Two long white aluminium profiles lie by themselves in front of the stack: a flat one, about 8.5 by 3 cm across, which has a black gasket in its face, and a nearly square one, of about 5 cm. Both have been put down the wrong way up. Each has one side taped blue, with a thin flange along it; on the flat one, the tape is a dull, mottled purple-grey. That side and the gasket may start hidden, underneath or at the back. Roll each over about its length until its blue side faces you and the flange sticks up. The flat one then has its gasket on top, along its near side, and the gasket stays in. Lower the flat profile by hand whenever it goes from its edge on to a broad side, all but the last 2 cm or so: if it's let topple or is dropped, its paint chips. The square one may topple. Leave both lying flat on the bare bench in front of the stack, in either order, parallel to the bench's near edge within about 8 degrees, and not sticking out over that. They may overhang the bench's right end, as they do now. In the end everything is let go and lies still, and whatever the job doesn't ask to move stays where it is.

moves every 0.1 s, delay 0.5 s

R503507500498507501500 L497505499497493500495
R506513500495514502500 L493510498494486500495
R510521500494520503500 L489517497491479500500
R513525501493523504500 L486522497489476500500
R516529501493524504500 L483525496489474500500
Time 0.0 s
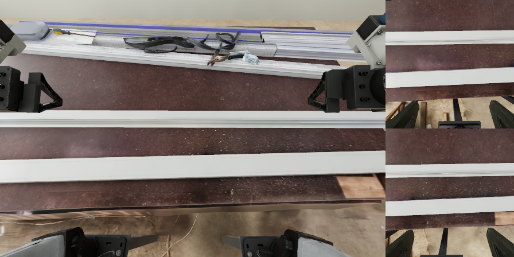C559 R571561306501588548600500498092 L421565309505589545600496497092

R517532502494525504500 L481526495490473501500
R519535501494525503500 L479528495490473501500
R522537500493526503500 L477529495491473502500
R523539500493525503500 L475530496491473502500
R523540500493525503500 L473530496492473502500
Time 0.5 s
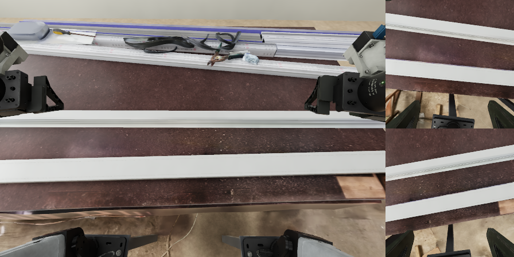C559 R573568305505591540598502481092 L419570308499593537599496514088

R518528499495519502500 L478521497495479502500
R518528499496518502500 L479522497495481502500
R519530500497519501500 L478524496495480503500
R517528499496517501500 L481522496494482502500
R517531498494517502500 L480524496493481502500
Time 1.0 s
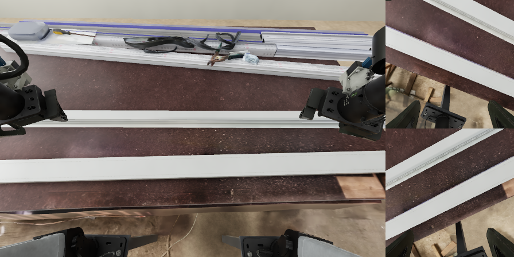C559 R580584307511595528589503454092 L412583306490598519590500543088

R520533499495519502500 L478525497494480503500
R517529499496517501500 L479523496495482503500
R517532498495517502500 L479524495494482503500
R519533499495518502500 L478525495493480503500
R517529498495516501500 L480522496494483502500
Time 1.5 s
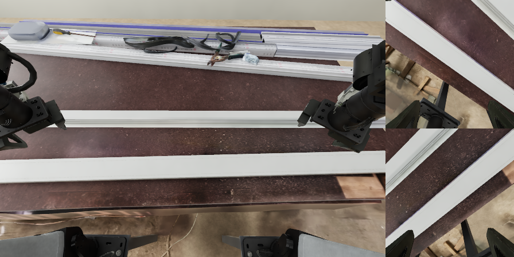C559 R585596307513597519577502436092 L406593304487599507578506562088

R517532497494518501500 L480525495493481503500
R519533499495519501500 L478526495493480503500
R517528498496517501500 L481521495494483503500
R516530495494518502500 L481523494493481503500
R517531498494520501500 L479524495493479504500
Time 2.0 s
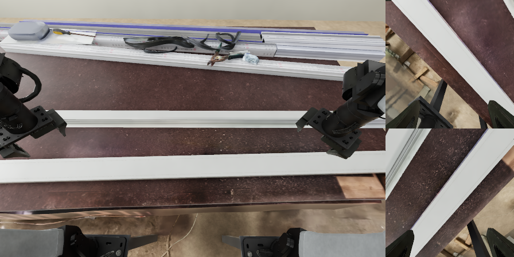C559 R592610307512599509562500422092 L399603303486599495563513576088

R520535499493522502500 L477528495491476503500
R519532500494522501500 L478525496491477504500
R518519504497518499500 L481515500495481505500
R518511509499516498500 L482508504497483506500
R518507511500515498500 L482506505498484506500
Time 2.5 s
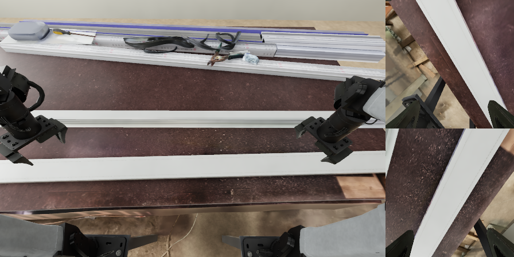C559 R597622307510600499545495411092 L393613301489598482546521586088

R517508509500515498500 L484506503497485505500
R515508506499513498500 L486506501496487504500
R513506506499512498500 L487503502497488504500
R513504507499512498500 L487503503497488505500
R513504507499512499500 L487503503497488504500
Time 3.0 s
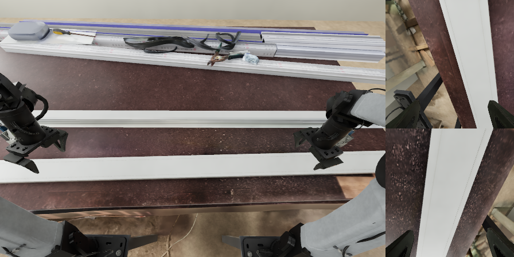C559 R601635305504599487525486404092 L388623298495595468525532591088

R512504506499512499500 L488503502496487504500
R511504505499511499500 L488503502497488504500
R509501505500508499500 L490501503499491504500
R508499505501505499500 L491499504500494504500
R507497505501504499500 L493497504500496503500
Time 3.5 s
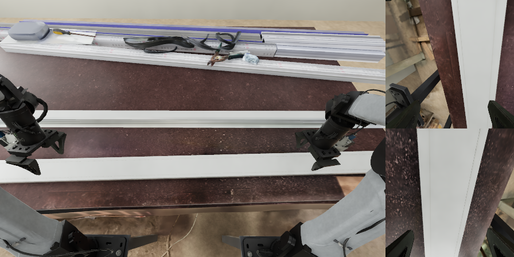C559 R603639306501599483511483402092 L386627298499592462512538592088

R507497505501503499500 L493498504500497503500
R506497505 L493498503500498503500
R506498505 L493498503501498503500
R505498504 L494499502
R503499502 L495499501
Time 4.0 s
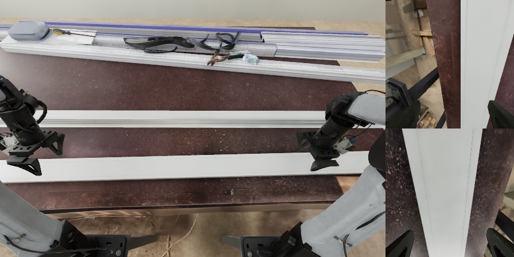C559 R605641306500598481503481402092 L385628297501591458503542591088

L496499501
L498500501
hold
hold
hold
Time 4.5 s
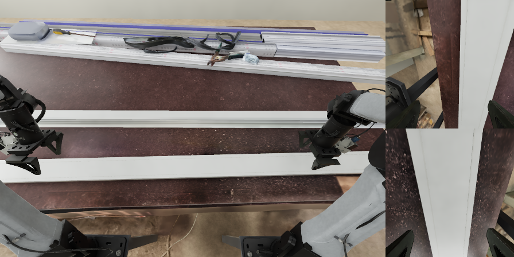C559 R606641307500598482500482402092 L384628298501591459500541591088

hold
R500515500
R500529499
R499527497
R494528490497499502500
R494528491
R495524492
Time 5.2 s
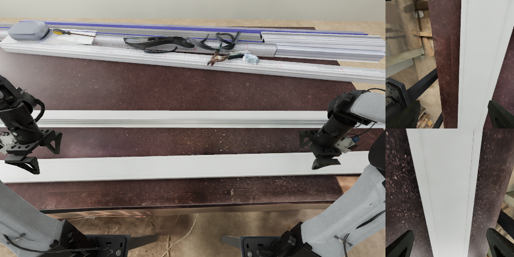C559 R607641308500598481500481402092 L383628298500591459500541591088

R493517486497499502500
R494509485
R496504481
R497501480
R497498481
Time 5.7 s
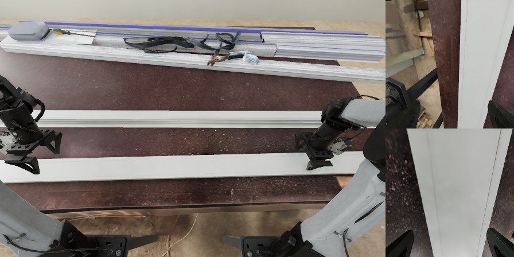C559 R608650309501599483500483401092 L383628298500591459500541591088

R497498487507498500500
R497499488514498499500
R497497491515498500500
R496494494513498501500
R496492498511498501500
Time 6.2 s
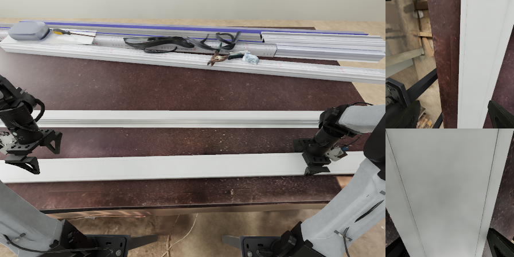C559 R607654305499598481499481402092 L383628298500591459500541591088

R495491498509498500500
R495492498506498500500
R495492498504498500500
R496493498503498500500
R496493498503498500500
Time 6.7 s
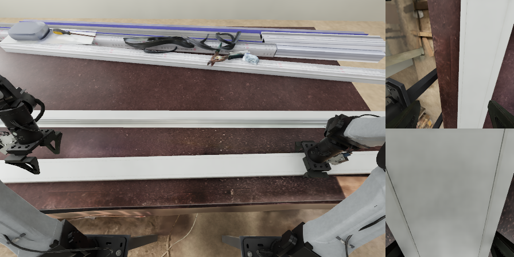C559 R607655305499600499499499400092 L383628298500591459500541591088

R496493499503498499500
R498494499
R499497499
hold
hold
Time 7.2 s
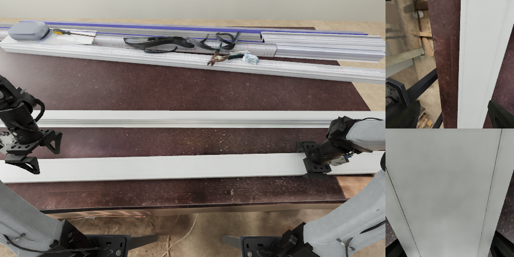C559 R607655305499600503498503400092 L383628298500591459500541591088

hold
hold
R500500500500500500476 L500503498
R500500501500500500476 L500506497
R500497498506500500485 L501506495
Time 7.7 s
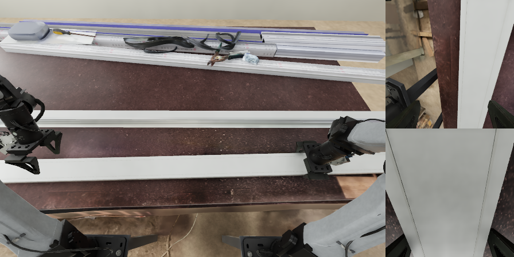C559 R606653304499600505500505400092 L383628298500591459500541591088

R500494497514500500485 L502504493
R499493495519500501485 L501502494
R499492495521500502490 L501501495
R499493495522500502490 L501501495
R499493496523500502490 L501501496
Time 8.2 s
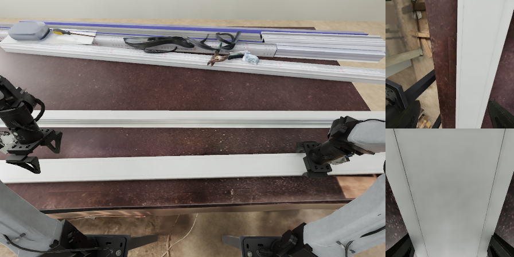C559 R606653305499600507500507400084 L383629299499592460499540592088

R499493496523499502490 L500500497
R499494495523499502490 L500500498
R499494495523499503490
R499494495523499503490
R499495495523499503490 L499498499
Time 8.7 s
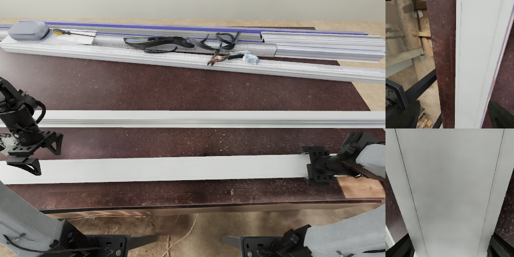C559 R606650302500593538500538407084 L383630298500591459500541591088

R498496495523499503490 L500498499
R499497495523499503490 L499498499
R499497495524499504490 L499498499
R498498495524498504490 L499502500
R498499495524498504490 L500507500
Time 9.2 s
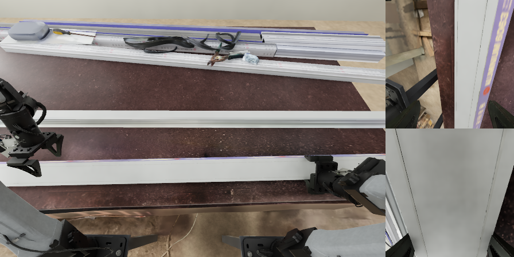C559 R606647299501578563500563422084 L383630297501591458500542591088

R498500498516498504490 L500515501
R498501500508498504490 L500519501
R498501502504498504490 L501520501
R498501502503498504490 L502520499497500498492
R498501502503498504490 L503521497496500498492
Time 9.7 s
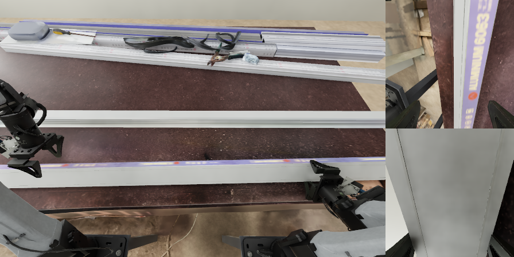C559 R607646295502553585500585447084 L383631297500591459500541591088

R498501502503498504490 L504520496496500498500
R498501502503498504490 L504518496497500498500
R498501503502498503490 L503517496497500498500
R498501503501499503490 L503514496497500498500
R499501502 L503514496497500498481
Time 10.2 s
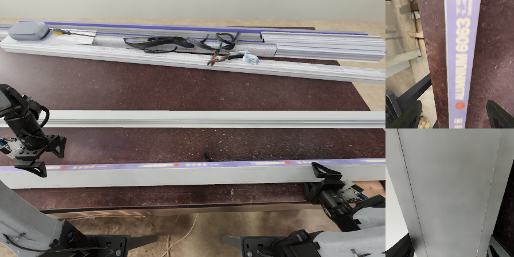C559 R607645295502546589500589454084 L382636298499592461499539592083

R499501502 L503515495497500498481
R499501502 L503514495496500498491
R499501502 L503512495496500498500
L502510496497500498500
L502508497497500498500
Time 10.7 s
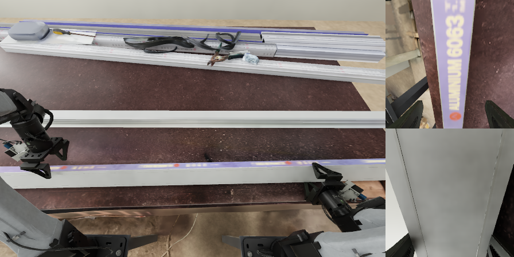C559 R607645294500544590500590456084 L382640298499592461499539592076

L502508496497500498500
L502508497
L502506498
L501504499
hold
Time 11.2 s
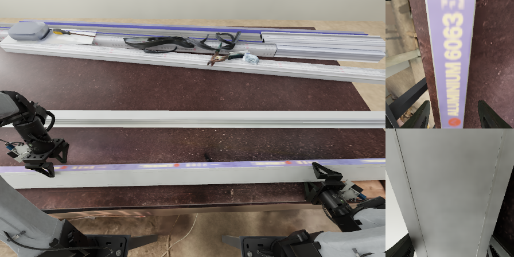C559 R607645295500543590500590457084 L383641297499592461499539592063

hold
hold
hold
hold
L500500500500500500460
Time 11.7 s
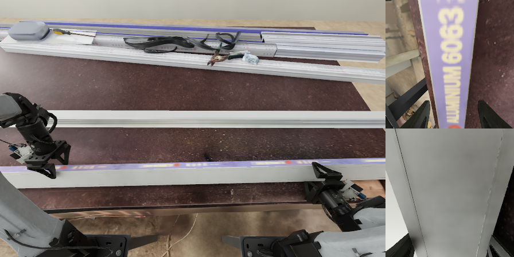C559 R607645295499543590500590457084 L383643296500591459500541591063

L500499500500500500460
L500499500500500500466
L500500502501500500478
L500500502501500500478
L501500502501500500478
hold
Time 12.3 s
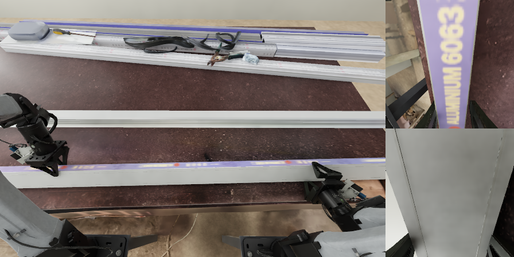C559 R607645295499543590500590457084 L383643296500591458500542591036

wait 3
R500498496500501501514
R500496493500501501509
R501491486500500499507
R505486480500498489500
R511479485492496482500 L500499497508500500490
R514475494484494476500 L500499494515500500490
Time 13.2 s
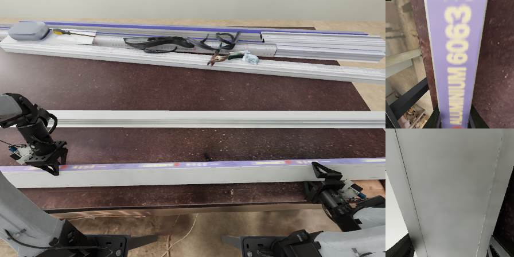C559 R607645295499543590499590457084 L383643296500590457499543590030

R522470502480491469500 L501498491519501499490
R528471505479490468500 L501499491520501498490
R527480502476490471500 L502500491521501498490
R526487500475490473500 L502501490522501498490
R526494497475490474500 L502503491522501498490
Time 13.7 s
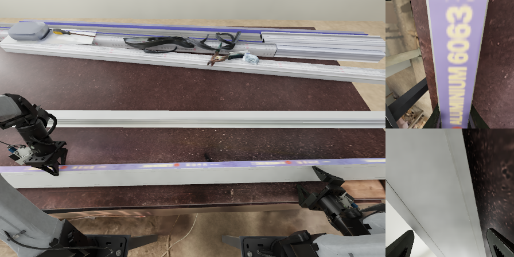C559 R600642289490551586470581449092 L383643295499593464499536593030

R526498495475490476500 L502504491521501498490
R525501494476490478500 L502503492519501498490
R526502495479490479500 L503502493516501497490
R524503496482490481500 L503503494513501497490
R521505495484489484488 L503503495511501498490
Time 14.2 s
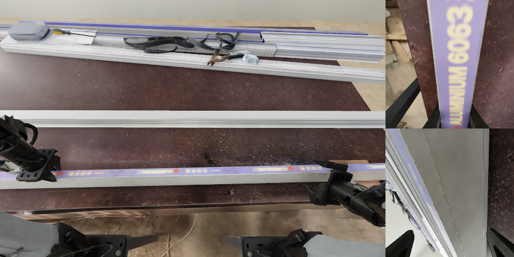C559 R601636291488574566480564426092 L383643291499600490499510600030

R520504497485489486488 L503503495511501498490
R520503498486488486494 L503503495511501498490
R519502500488487486500 L503503495510501498490
R519499500492487487500 L503503497506501498490
R518497500496487488500 L504503498503501498490
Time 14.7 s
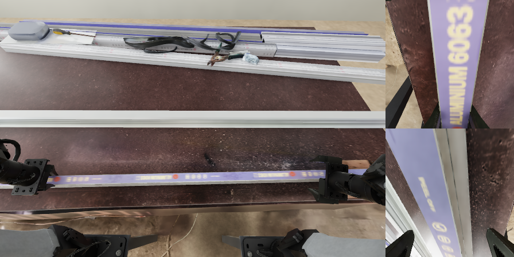C559 R602639290491591541485540409089 L382642288498599514499486599030

R518495502499487488500 L504503499
R517494503500487489500 L504503499
R515494503500487490500 L504503499
R515494503500486490500 L504503499
R513495502501487491500 L504503499
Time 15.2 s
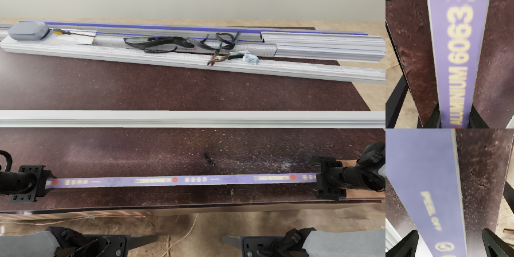C559 R602642289493596526486525404081 L382642287498597525499475597030

R509497501501487493500 L504503499
R506498501501488494500 L504503499
R504497502501490495500 L504503499
R503497502501492497500 L504503499
R502498502501494498500 L504503499
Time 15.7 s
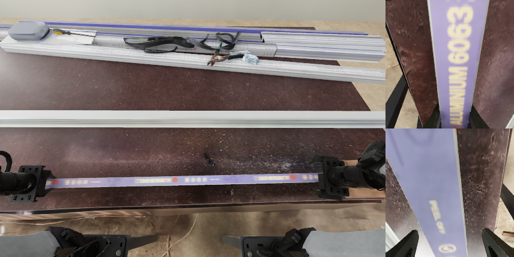C559 R605642289496597524488524404081 L382642286498597525499475597030

R501498501501496498500 L504503499
L504503499
L504503499
L504503499
L504503499
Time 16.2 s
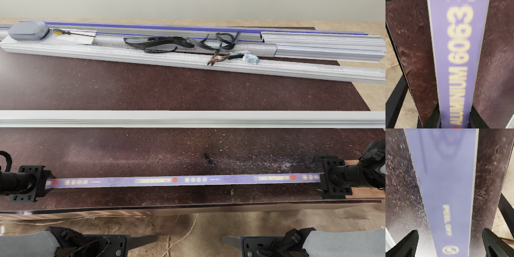C559 R606641290498597524497524403081 L382642286498597525499475597030

R499500500500501501474 L504503499
R499500500500501501474 L504503499
R499499500500501500488 L504503499
L504503499
L504503499
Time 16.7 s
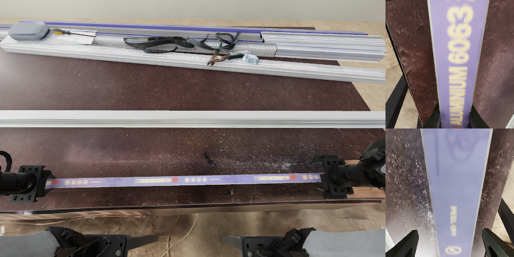C559 R606641290499597524501524403081 L382642286498597525499475597030

L504503499
R499501499500500501474 L504503499
R499501499500500501474 L504503499
R499501499500500501488 L504503499
L504503499
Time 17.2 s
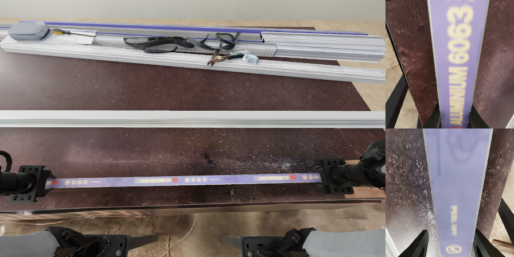C559 R606641290499597524501524403056 L382642286498597525499475597030

L504503499
L504503499
R499500501501500501477 L504503499
R499500501501500501477 L504503499
R499500502501500501479 L504503499
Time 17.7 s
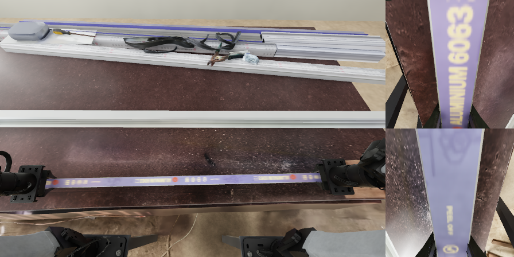C559 R607641289500597523500523403031 L382642287498597525499475597030

R499500502501500501479 L504503499
R499500502501500501479 L504503499
L504503499
L504503499
R499492501508500501490 L504495498508501498490
R499483500514500501490 L504486497514501498490
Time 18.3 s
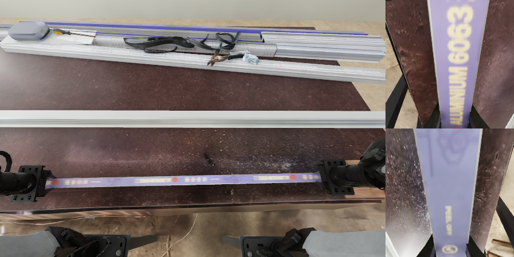C559 R607641289500597523500523403029 L382642287498597525499474597030

R499480504520500500490 L504483502519501498490
R500477511523500500490 L504480509523501498490
R499480521526500501490 L504482519526501499490
R500483525528500501490 L505484523527501499490
R499488525528500501490 L505488524528501499490
R499492523527500502490 L504491522528501498490
R497496519526499503490 L504495518527502498490
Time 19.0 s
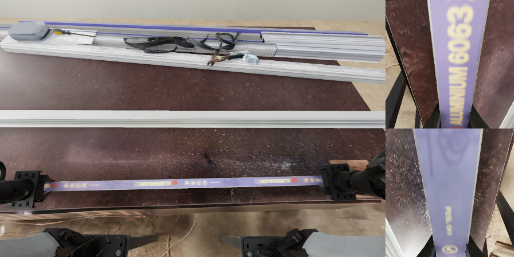C559 R606640287499595532500532405029 L382642284499594535499465594030

R497500514526499504490 L503498515526502497490
R497501507525499504490 L504500508526503497490
R497501502525499503490 L505501502526503497490
R498501500526498503490 L505503498526503497490
R498503498525498503490 L506505497525503497490
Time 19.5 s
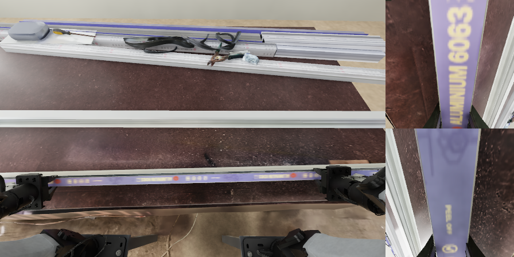C559 R607640293501581559500559419029 L383643290497579561499439579029

R498500499518498503508 L505502498517503497507
R498497500510498503500 L505499500510502497500
R498497502505499503523 L504498502505502497523
R498498502505499503523 L503498503504501497523
R497501502504498502532 L502500503504501498533
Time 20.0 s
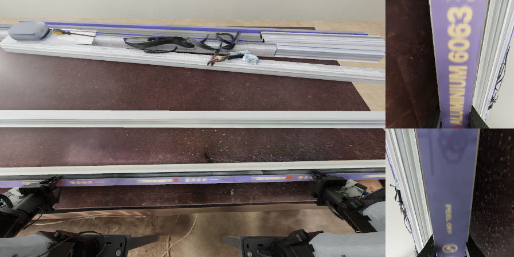C559 R607645293501559581500581441029 L382647291496556582499417556029

R497502502504498502521 L502501503504501498521
R497501498503498501510 L503500497503501497510
R498499493503498501500 L504497493503501496500
R498498494503498500500 L502496494503501498500
R499498494500497499500 L500496493500501500500
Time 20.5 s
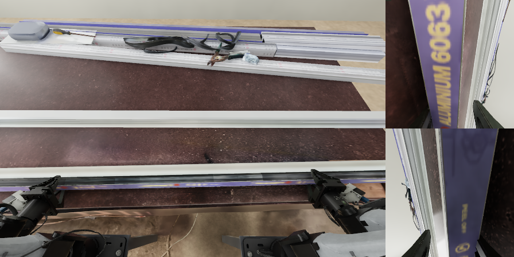C559 R607647292501551586498586449056 L383648290497549587500413549056

R499499494497497498500 L500497492498501499500
R502498493496498496500 L498497491496500501500
R502498495497498496500 L494497493497500504500
R503499494495499496500 L492498493494500504500
R504500493492499496500 L492498491492500503500
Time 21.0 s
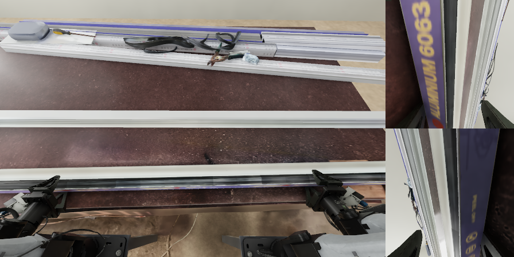C559 R607648289499549587495587451072 L384649288499548588498412548071

R506501490489499495500 L490498490490500504500
R509503492490500493500 L488498492492500506500
R511504494492500492500 L488498495495500506500
R509505495494500494500 L490497497498499504500
R507505496494500495500 L491497498498499503500
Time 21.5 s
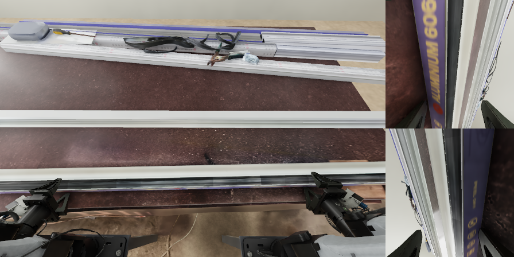C559 R605647287496552585493585448072 L386650286502551586494414551071

R506504496495500496500 L491497498498499503500
R506504496495500497500 L491497498498499503500
R505503497496500497500 L492497499
R504502498497500497500 L495497500
R502501499 L498498500
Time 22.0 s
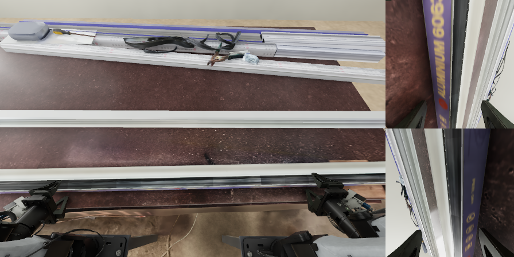C559 R605647286496556583496583444072 L386650284502557582497418557071

hold
hold
hold
hold
R500479502497503500500 L500478503497499502500
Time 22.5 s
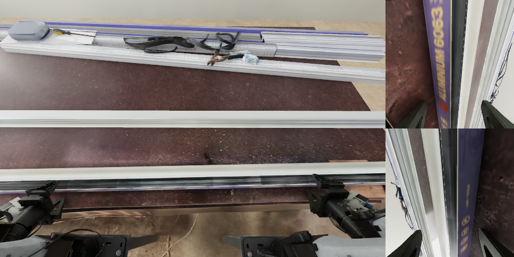C559 R607648285498560580498580440072 L384650283500559581498419559071

R500458504493505500500 L499457505494498504500
R505453518488508494500 L495453521488495509500
R508462531484510492500 L495464536483492508500
R507480534481513495520 L497482540480487503521
R509492530480517497520 L493493535479482501521
R512498523482518497510 L490499526481481501510
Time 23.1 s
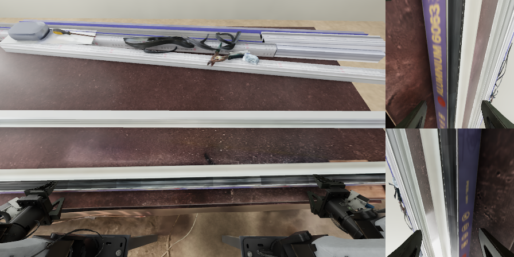C559 R606644285498562578497578438072 L384645283499560580498420560071

R513499523483517495500 L488500526482481504500
R513500526483516494500 L487501530482483506500
R512502526484514494500 L489503529483484506500
R513505526483514492500 L488505530483485507500
R513506528483513491500 L488505532483486509500
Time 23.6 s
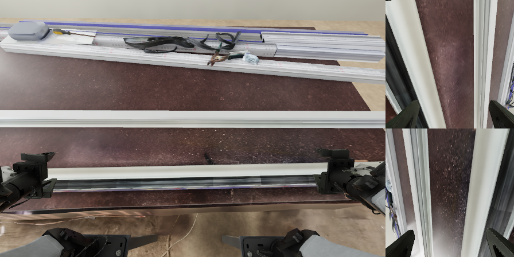C559 R605629299508575566505566425091 L385631300490572568511432573091

R512505529484512491500 L489505533484487509500
R512506529485512490500 L490505534485488510500
R512507530485511489500 L490506535485489511500
R511508531485510489500 L490507536485490512500
R511509532485509489500 L491509537485491512500
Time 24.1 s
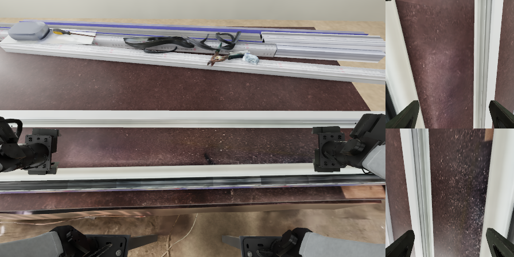C559 R606627313520585549502550413091 L385628314479583551507449586091

R511509534485509488500 L491510538486492513500
R510511535485508488500 L492510540486492513500
R510513537486507487500 L493513539486493513500
R510516537486506487500 L493515540488494513500
R509517534487506487500 L494516536489495513500
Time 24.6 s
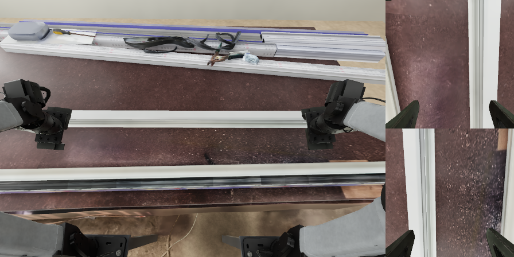C559 R607627328532590530501531405091 L383628331468589532506468595091

R508515523491505490500 L495514525492495511500
R508517518494505491500 L496516520493496509500
R507518515494504492500 L496518517494496508500
R506521514494504493500 L497520516495497507500
R502523511493503494500 L500522512495497506500
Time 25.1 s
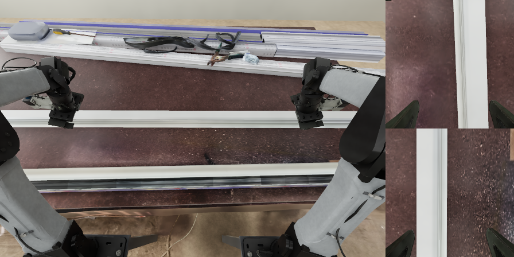C559 R608629345543590511500512401091 L382630348457589514506487599091

R502521509494503495500 L501520509495497506500
R503519507495502495500 L501518508496498505500
R503518506496502495500 L501518507496498505500
R502518505496502496500 L501518507495498505500
R501519505495502496500 L501519507495498505500
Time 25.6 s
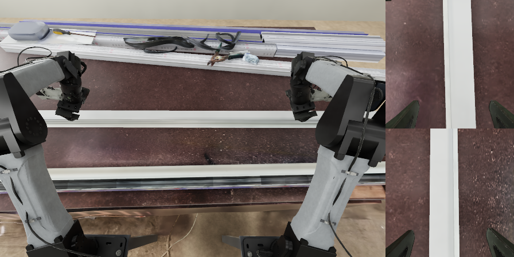C559 R609632354549587504499506400091 L381633357451587508505494600091

R501520504495502496500 L502520506496498505500
R501519502496502496500 L502518503496498505500
R501518499496502497500 L502515500497498504500
R501516497496502497500 L501515499497499504500
R501515497497502497500 L502515498497499504500
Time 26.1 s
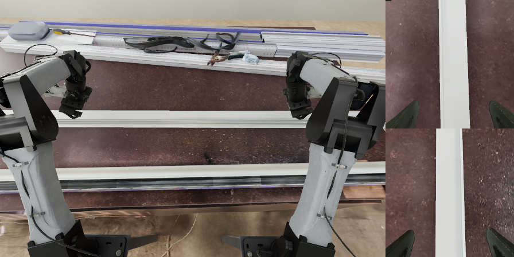C559 R610633358551586502499503400091 L380635361449586505504497600091

R501516497497502497500 L502515498497499504500
R501516496496502497500 L502514498497499503500
R500515496496502498500 L501510498
R500509499 L499504499
hold
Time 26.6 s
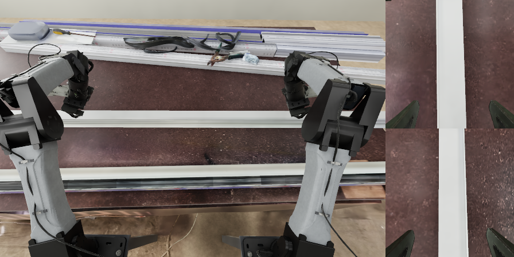C559 R610634359552585501499502400091 L380636362448585504504498600091

R501497502
R501497501
hold
hold
R499510498 L500511498
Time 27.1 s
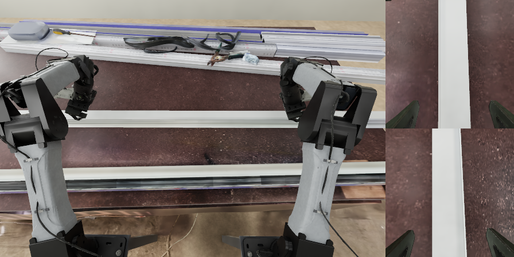C559 R610639358554584497497498400091 L381640361446584501503501600091

R498521496 L500523495
R497531494 L501532491
R497537490497499501500 L502534489496500499500
R497533492497499501492 L501528493497500499492
R497531490495499501492 L501524493496500499492
R497523491495499501477 L501516494497500499477
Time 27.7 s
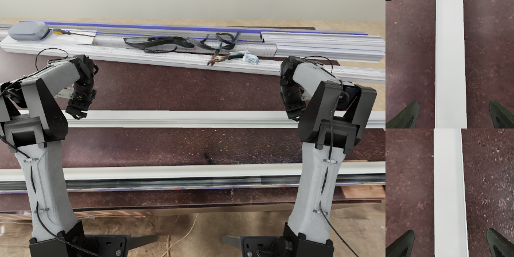C559 R610639359555584498496500400091 L381640363445583504503498600091

R497517492496499501481 L501510496498500499481
R497512494497499501471 L501505497498500499471
R498511495497499501479 L501504497498500499479
R498510496497499501476 L501503498498500499476
R498508497497499501483 L501502500499500499483
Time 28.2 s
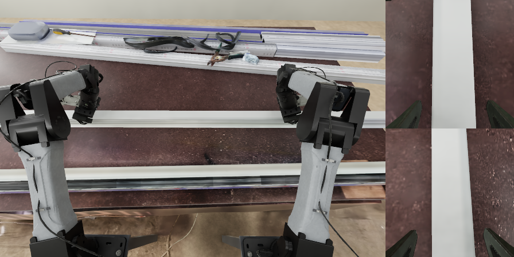C559 R610647359555584499496502400079 L381650362445584503503499600079

R498499493492499501484 L501492496493500499483
R498489490487499501484 L500483491488500499483
R498485480484499501490 L500478481486500500490
R498481477487499501490 L500475476488500500490
R498482473489499501490 L500476472491500500490
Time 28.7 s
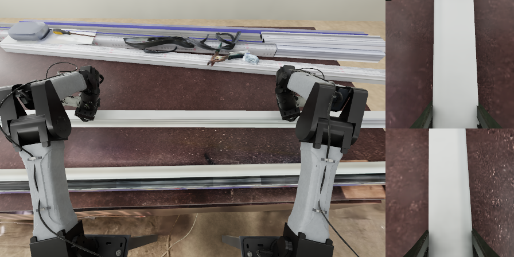C559 R610648359555584499497501400048 L381651361445584502503499600048

R499482469490499500490 L501476468492500500490
R499482469492499500490 L501476469493500500490
R499483463491500500490 L501477465492501500490
R499484461491500501490 L501478461492500500490
R498485461491500501490 L500479460492500500490
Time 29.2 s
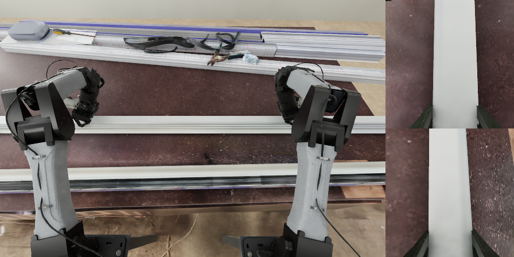C559 R610647351554582481497479402048 L380650352446582484502520598048

R498486461491500501490 L500480461492500500490
R498487460491500501490 L500481460491500499490
R498488463492500501490 L500482464492500499490
R498489465491500501490 L500484466492500499490
R498490469492500501490 L500485470492500499490
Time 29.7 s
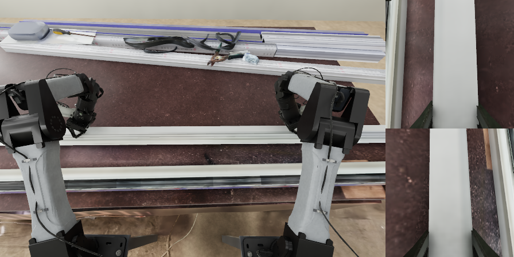C559 R610647338555578469499464407048 L380649336445579471501535594048

R498491471492500501490 L500486472492500499490
R498491477494501501490 L500486480494500499490
R498493479492501502490 L501488482492500499490
R498495480490501502490 L501490483490500499490
R498496480489501501490 L501491482489500499490
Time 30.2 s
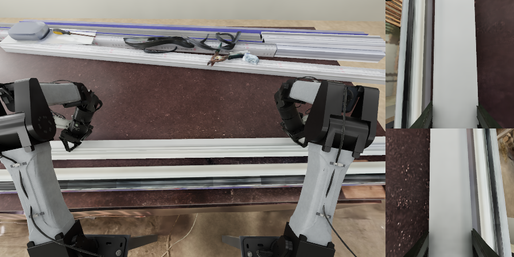C559 R609647324556572459499451413048 L380649321445573460500548588048

R498499486487501501490 L500495488488500499490
R499500495487501501490 L500496496488500499490
R499501499490501501490 L500497502490500499490
R499503501491501500490 L500499506491500499490
R499505501490501500490 L501501507490500499490
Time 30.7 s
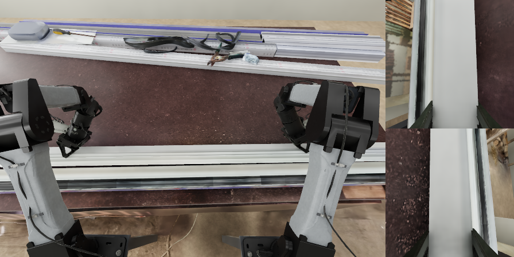C559 R609647318556568452499442418048 L380648315445569452500557582048

R499507501490501500490 L501502506490500499490
R499506499494501500490 L501502504494500499490
R500506498 L501502502
R500506497 L501502501
R500506497 L501501501
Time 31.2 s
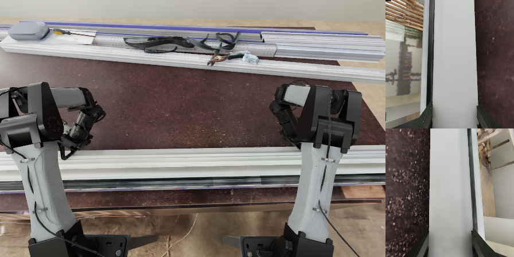C559 R609647317555559441500429429048 L380649312446560441500570571048

R500506497 L501501501
R500505497 L501501501
R500505497 L501502501
R500505497 L501501500
R499505497
R499505497
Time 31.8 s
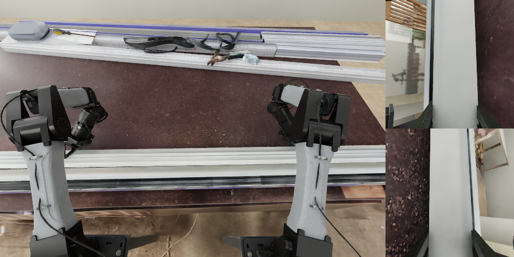C559 R609647317555555437499425434048 L380649313446556437500575566048

R499505497 L501501500
R498505498
R498505498
R499505500500501501509 L501502503500500499508
R499506503 L501502506
R498506509502501501514 L501502511503500500514
R498505514505501501509 L501502515506500500509
R498503518508501502507 L501500518507500500507
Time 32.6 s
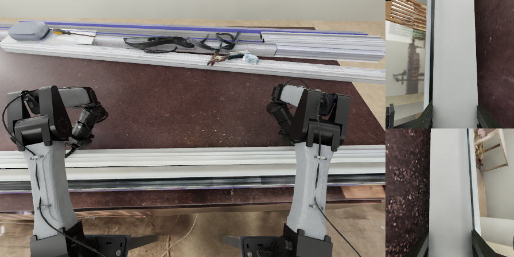C559 R609648317556554437499425434048 L380649313445555437500575566048

R498498522510501502500 L501498519507500500500
R497493523510501502506 L501495520507500500506
R497489524511500502505 L502492520508500500505
R496478525513500503515 L502482521512500499514
R495469526516499503513 L502473522517500499513
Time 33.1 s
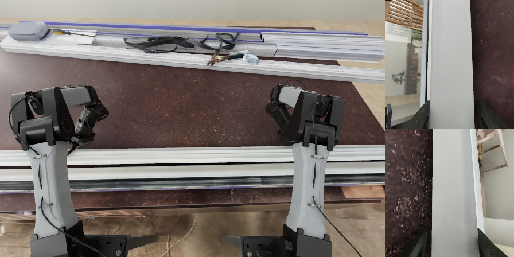C559 R609650319556554438499425434059 L380650317445557438500574568059

R496456519521499503521 L501459515522500500521
R496440512526498502516 L500441507526500500516
R496429500527498503508 L500432495527500500508
R497429490527498503500 L500436486526500500500
R497450489516498503500 L500457483516499500500
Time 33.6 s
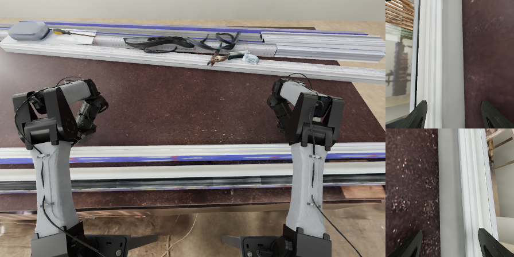C559 R610650327556562444497434425074 L380650325445564445501565576073

R498469489506498503500 L499476486507499499500
R499485494502498503500 L497490490
R498489495501498503500 L498493491
R499486497502498502500 L497491493
R500485498502498502500 L496490493
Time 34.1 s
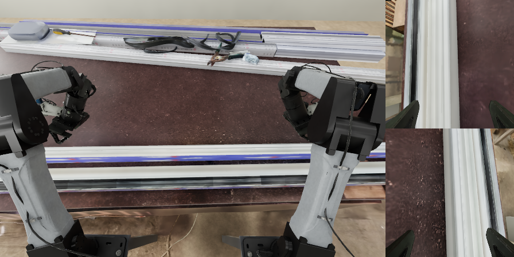C559 R609634330556576468498463407091 L381633328445578471502536593091

R500485499503499501500 L496489495503499501500
R501486501503500500500 L497489498503499501500
R501491500 L499493500
L500498500
hold
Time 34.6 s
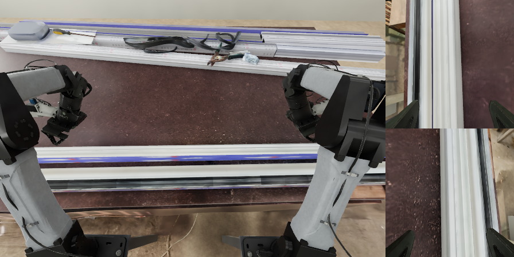C559 R608632328555578469499464407091 L381632326446579472502535594091

hold
hold
hold
hold
hold
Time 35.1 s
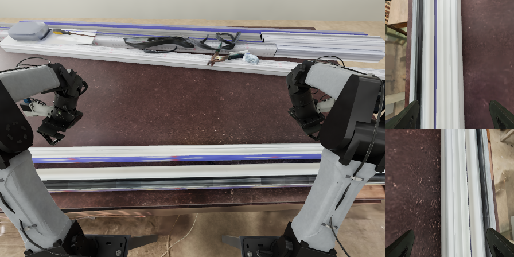C559 R608628328555579472500467406091 L380629325446580474501532595091

hold
hold
hold
hold
hold
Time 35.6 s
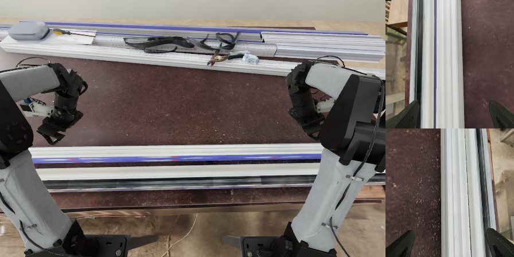C559 R608628328555579472500467406091 L380629325446580474501532595091

hold
hold
hold
hold
hold
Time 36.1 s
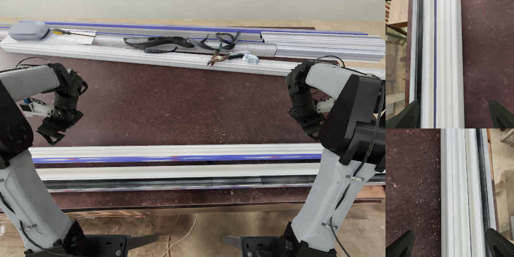C559 R608628328555579472500467406091 L380629325446580474501532595091

done
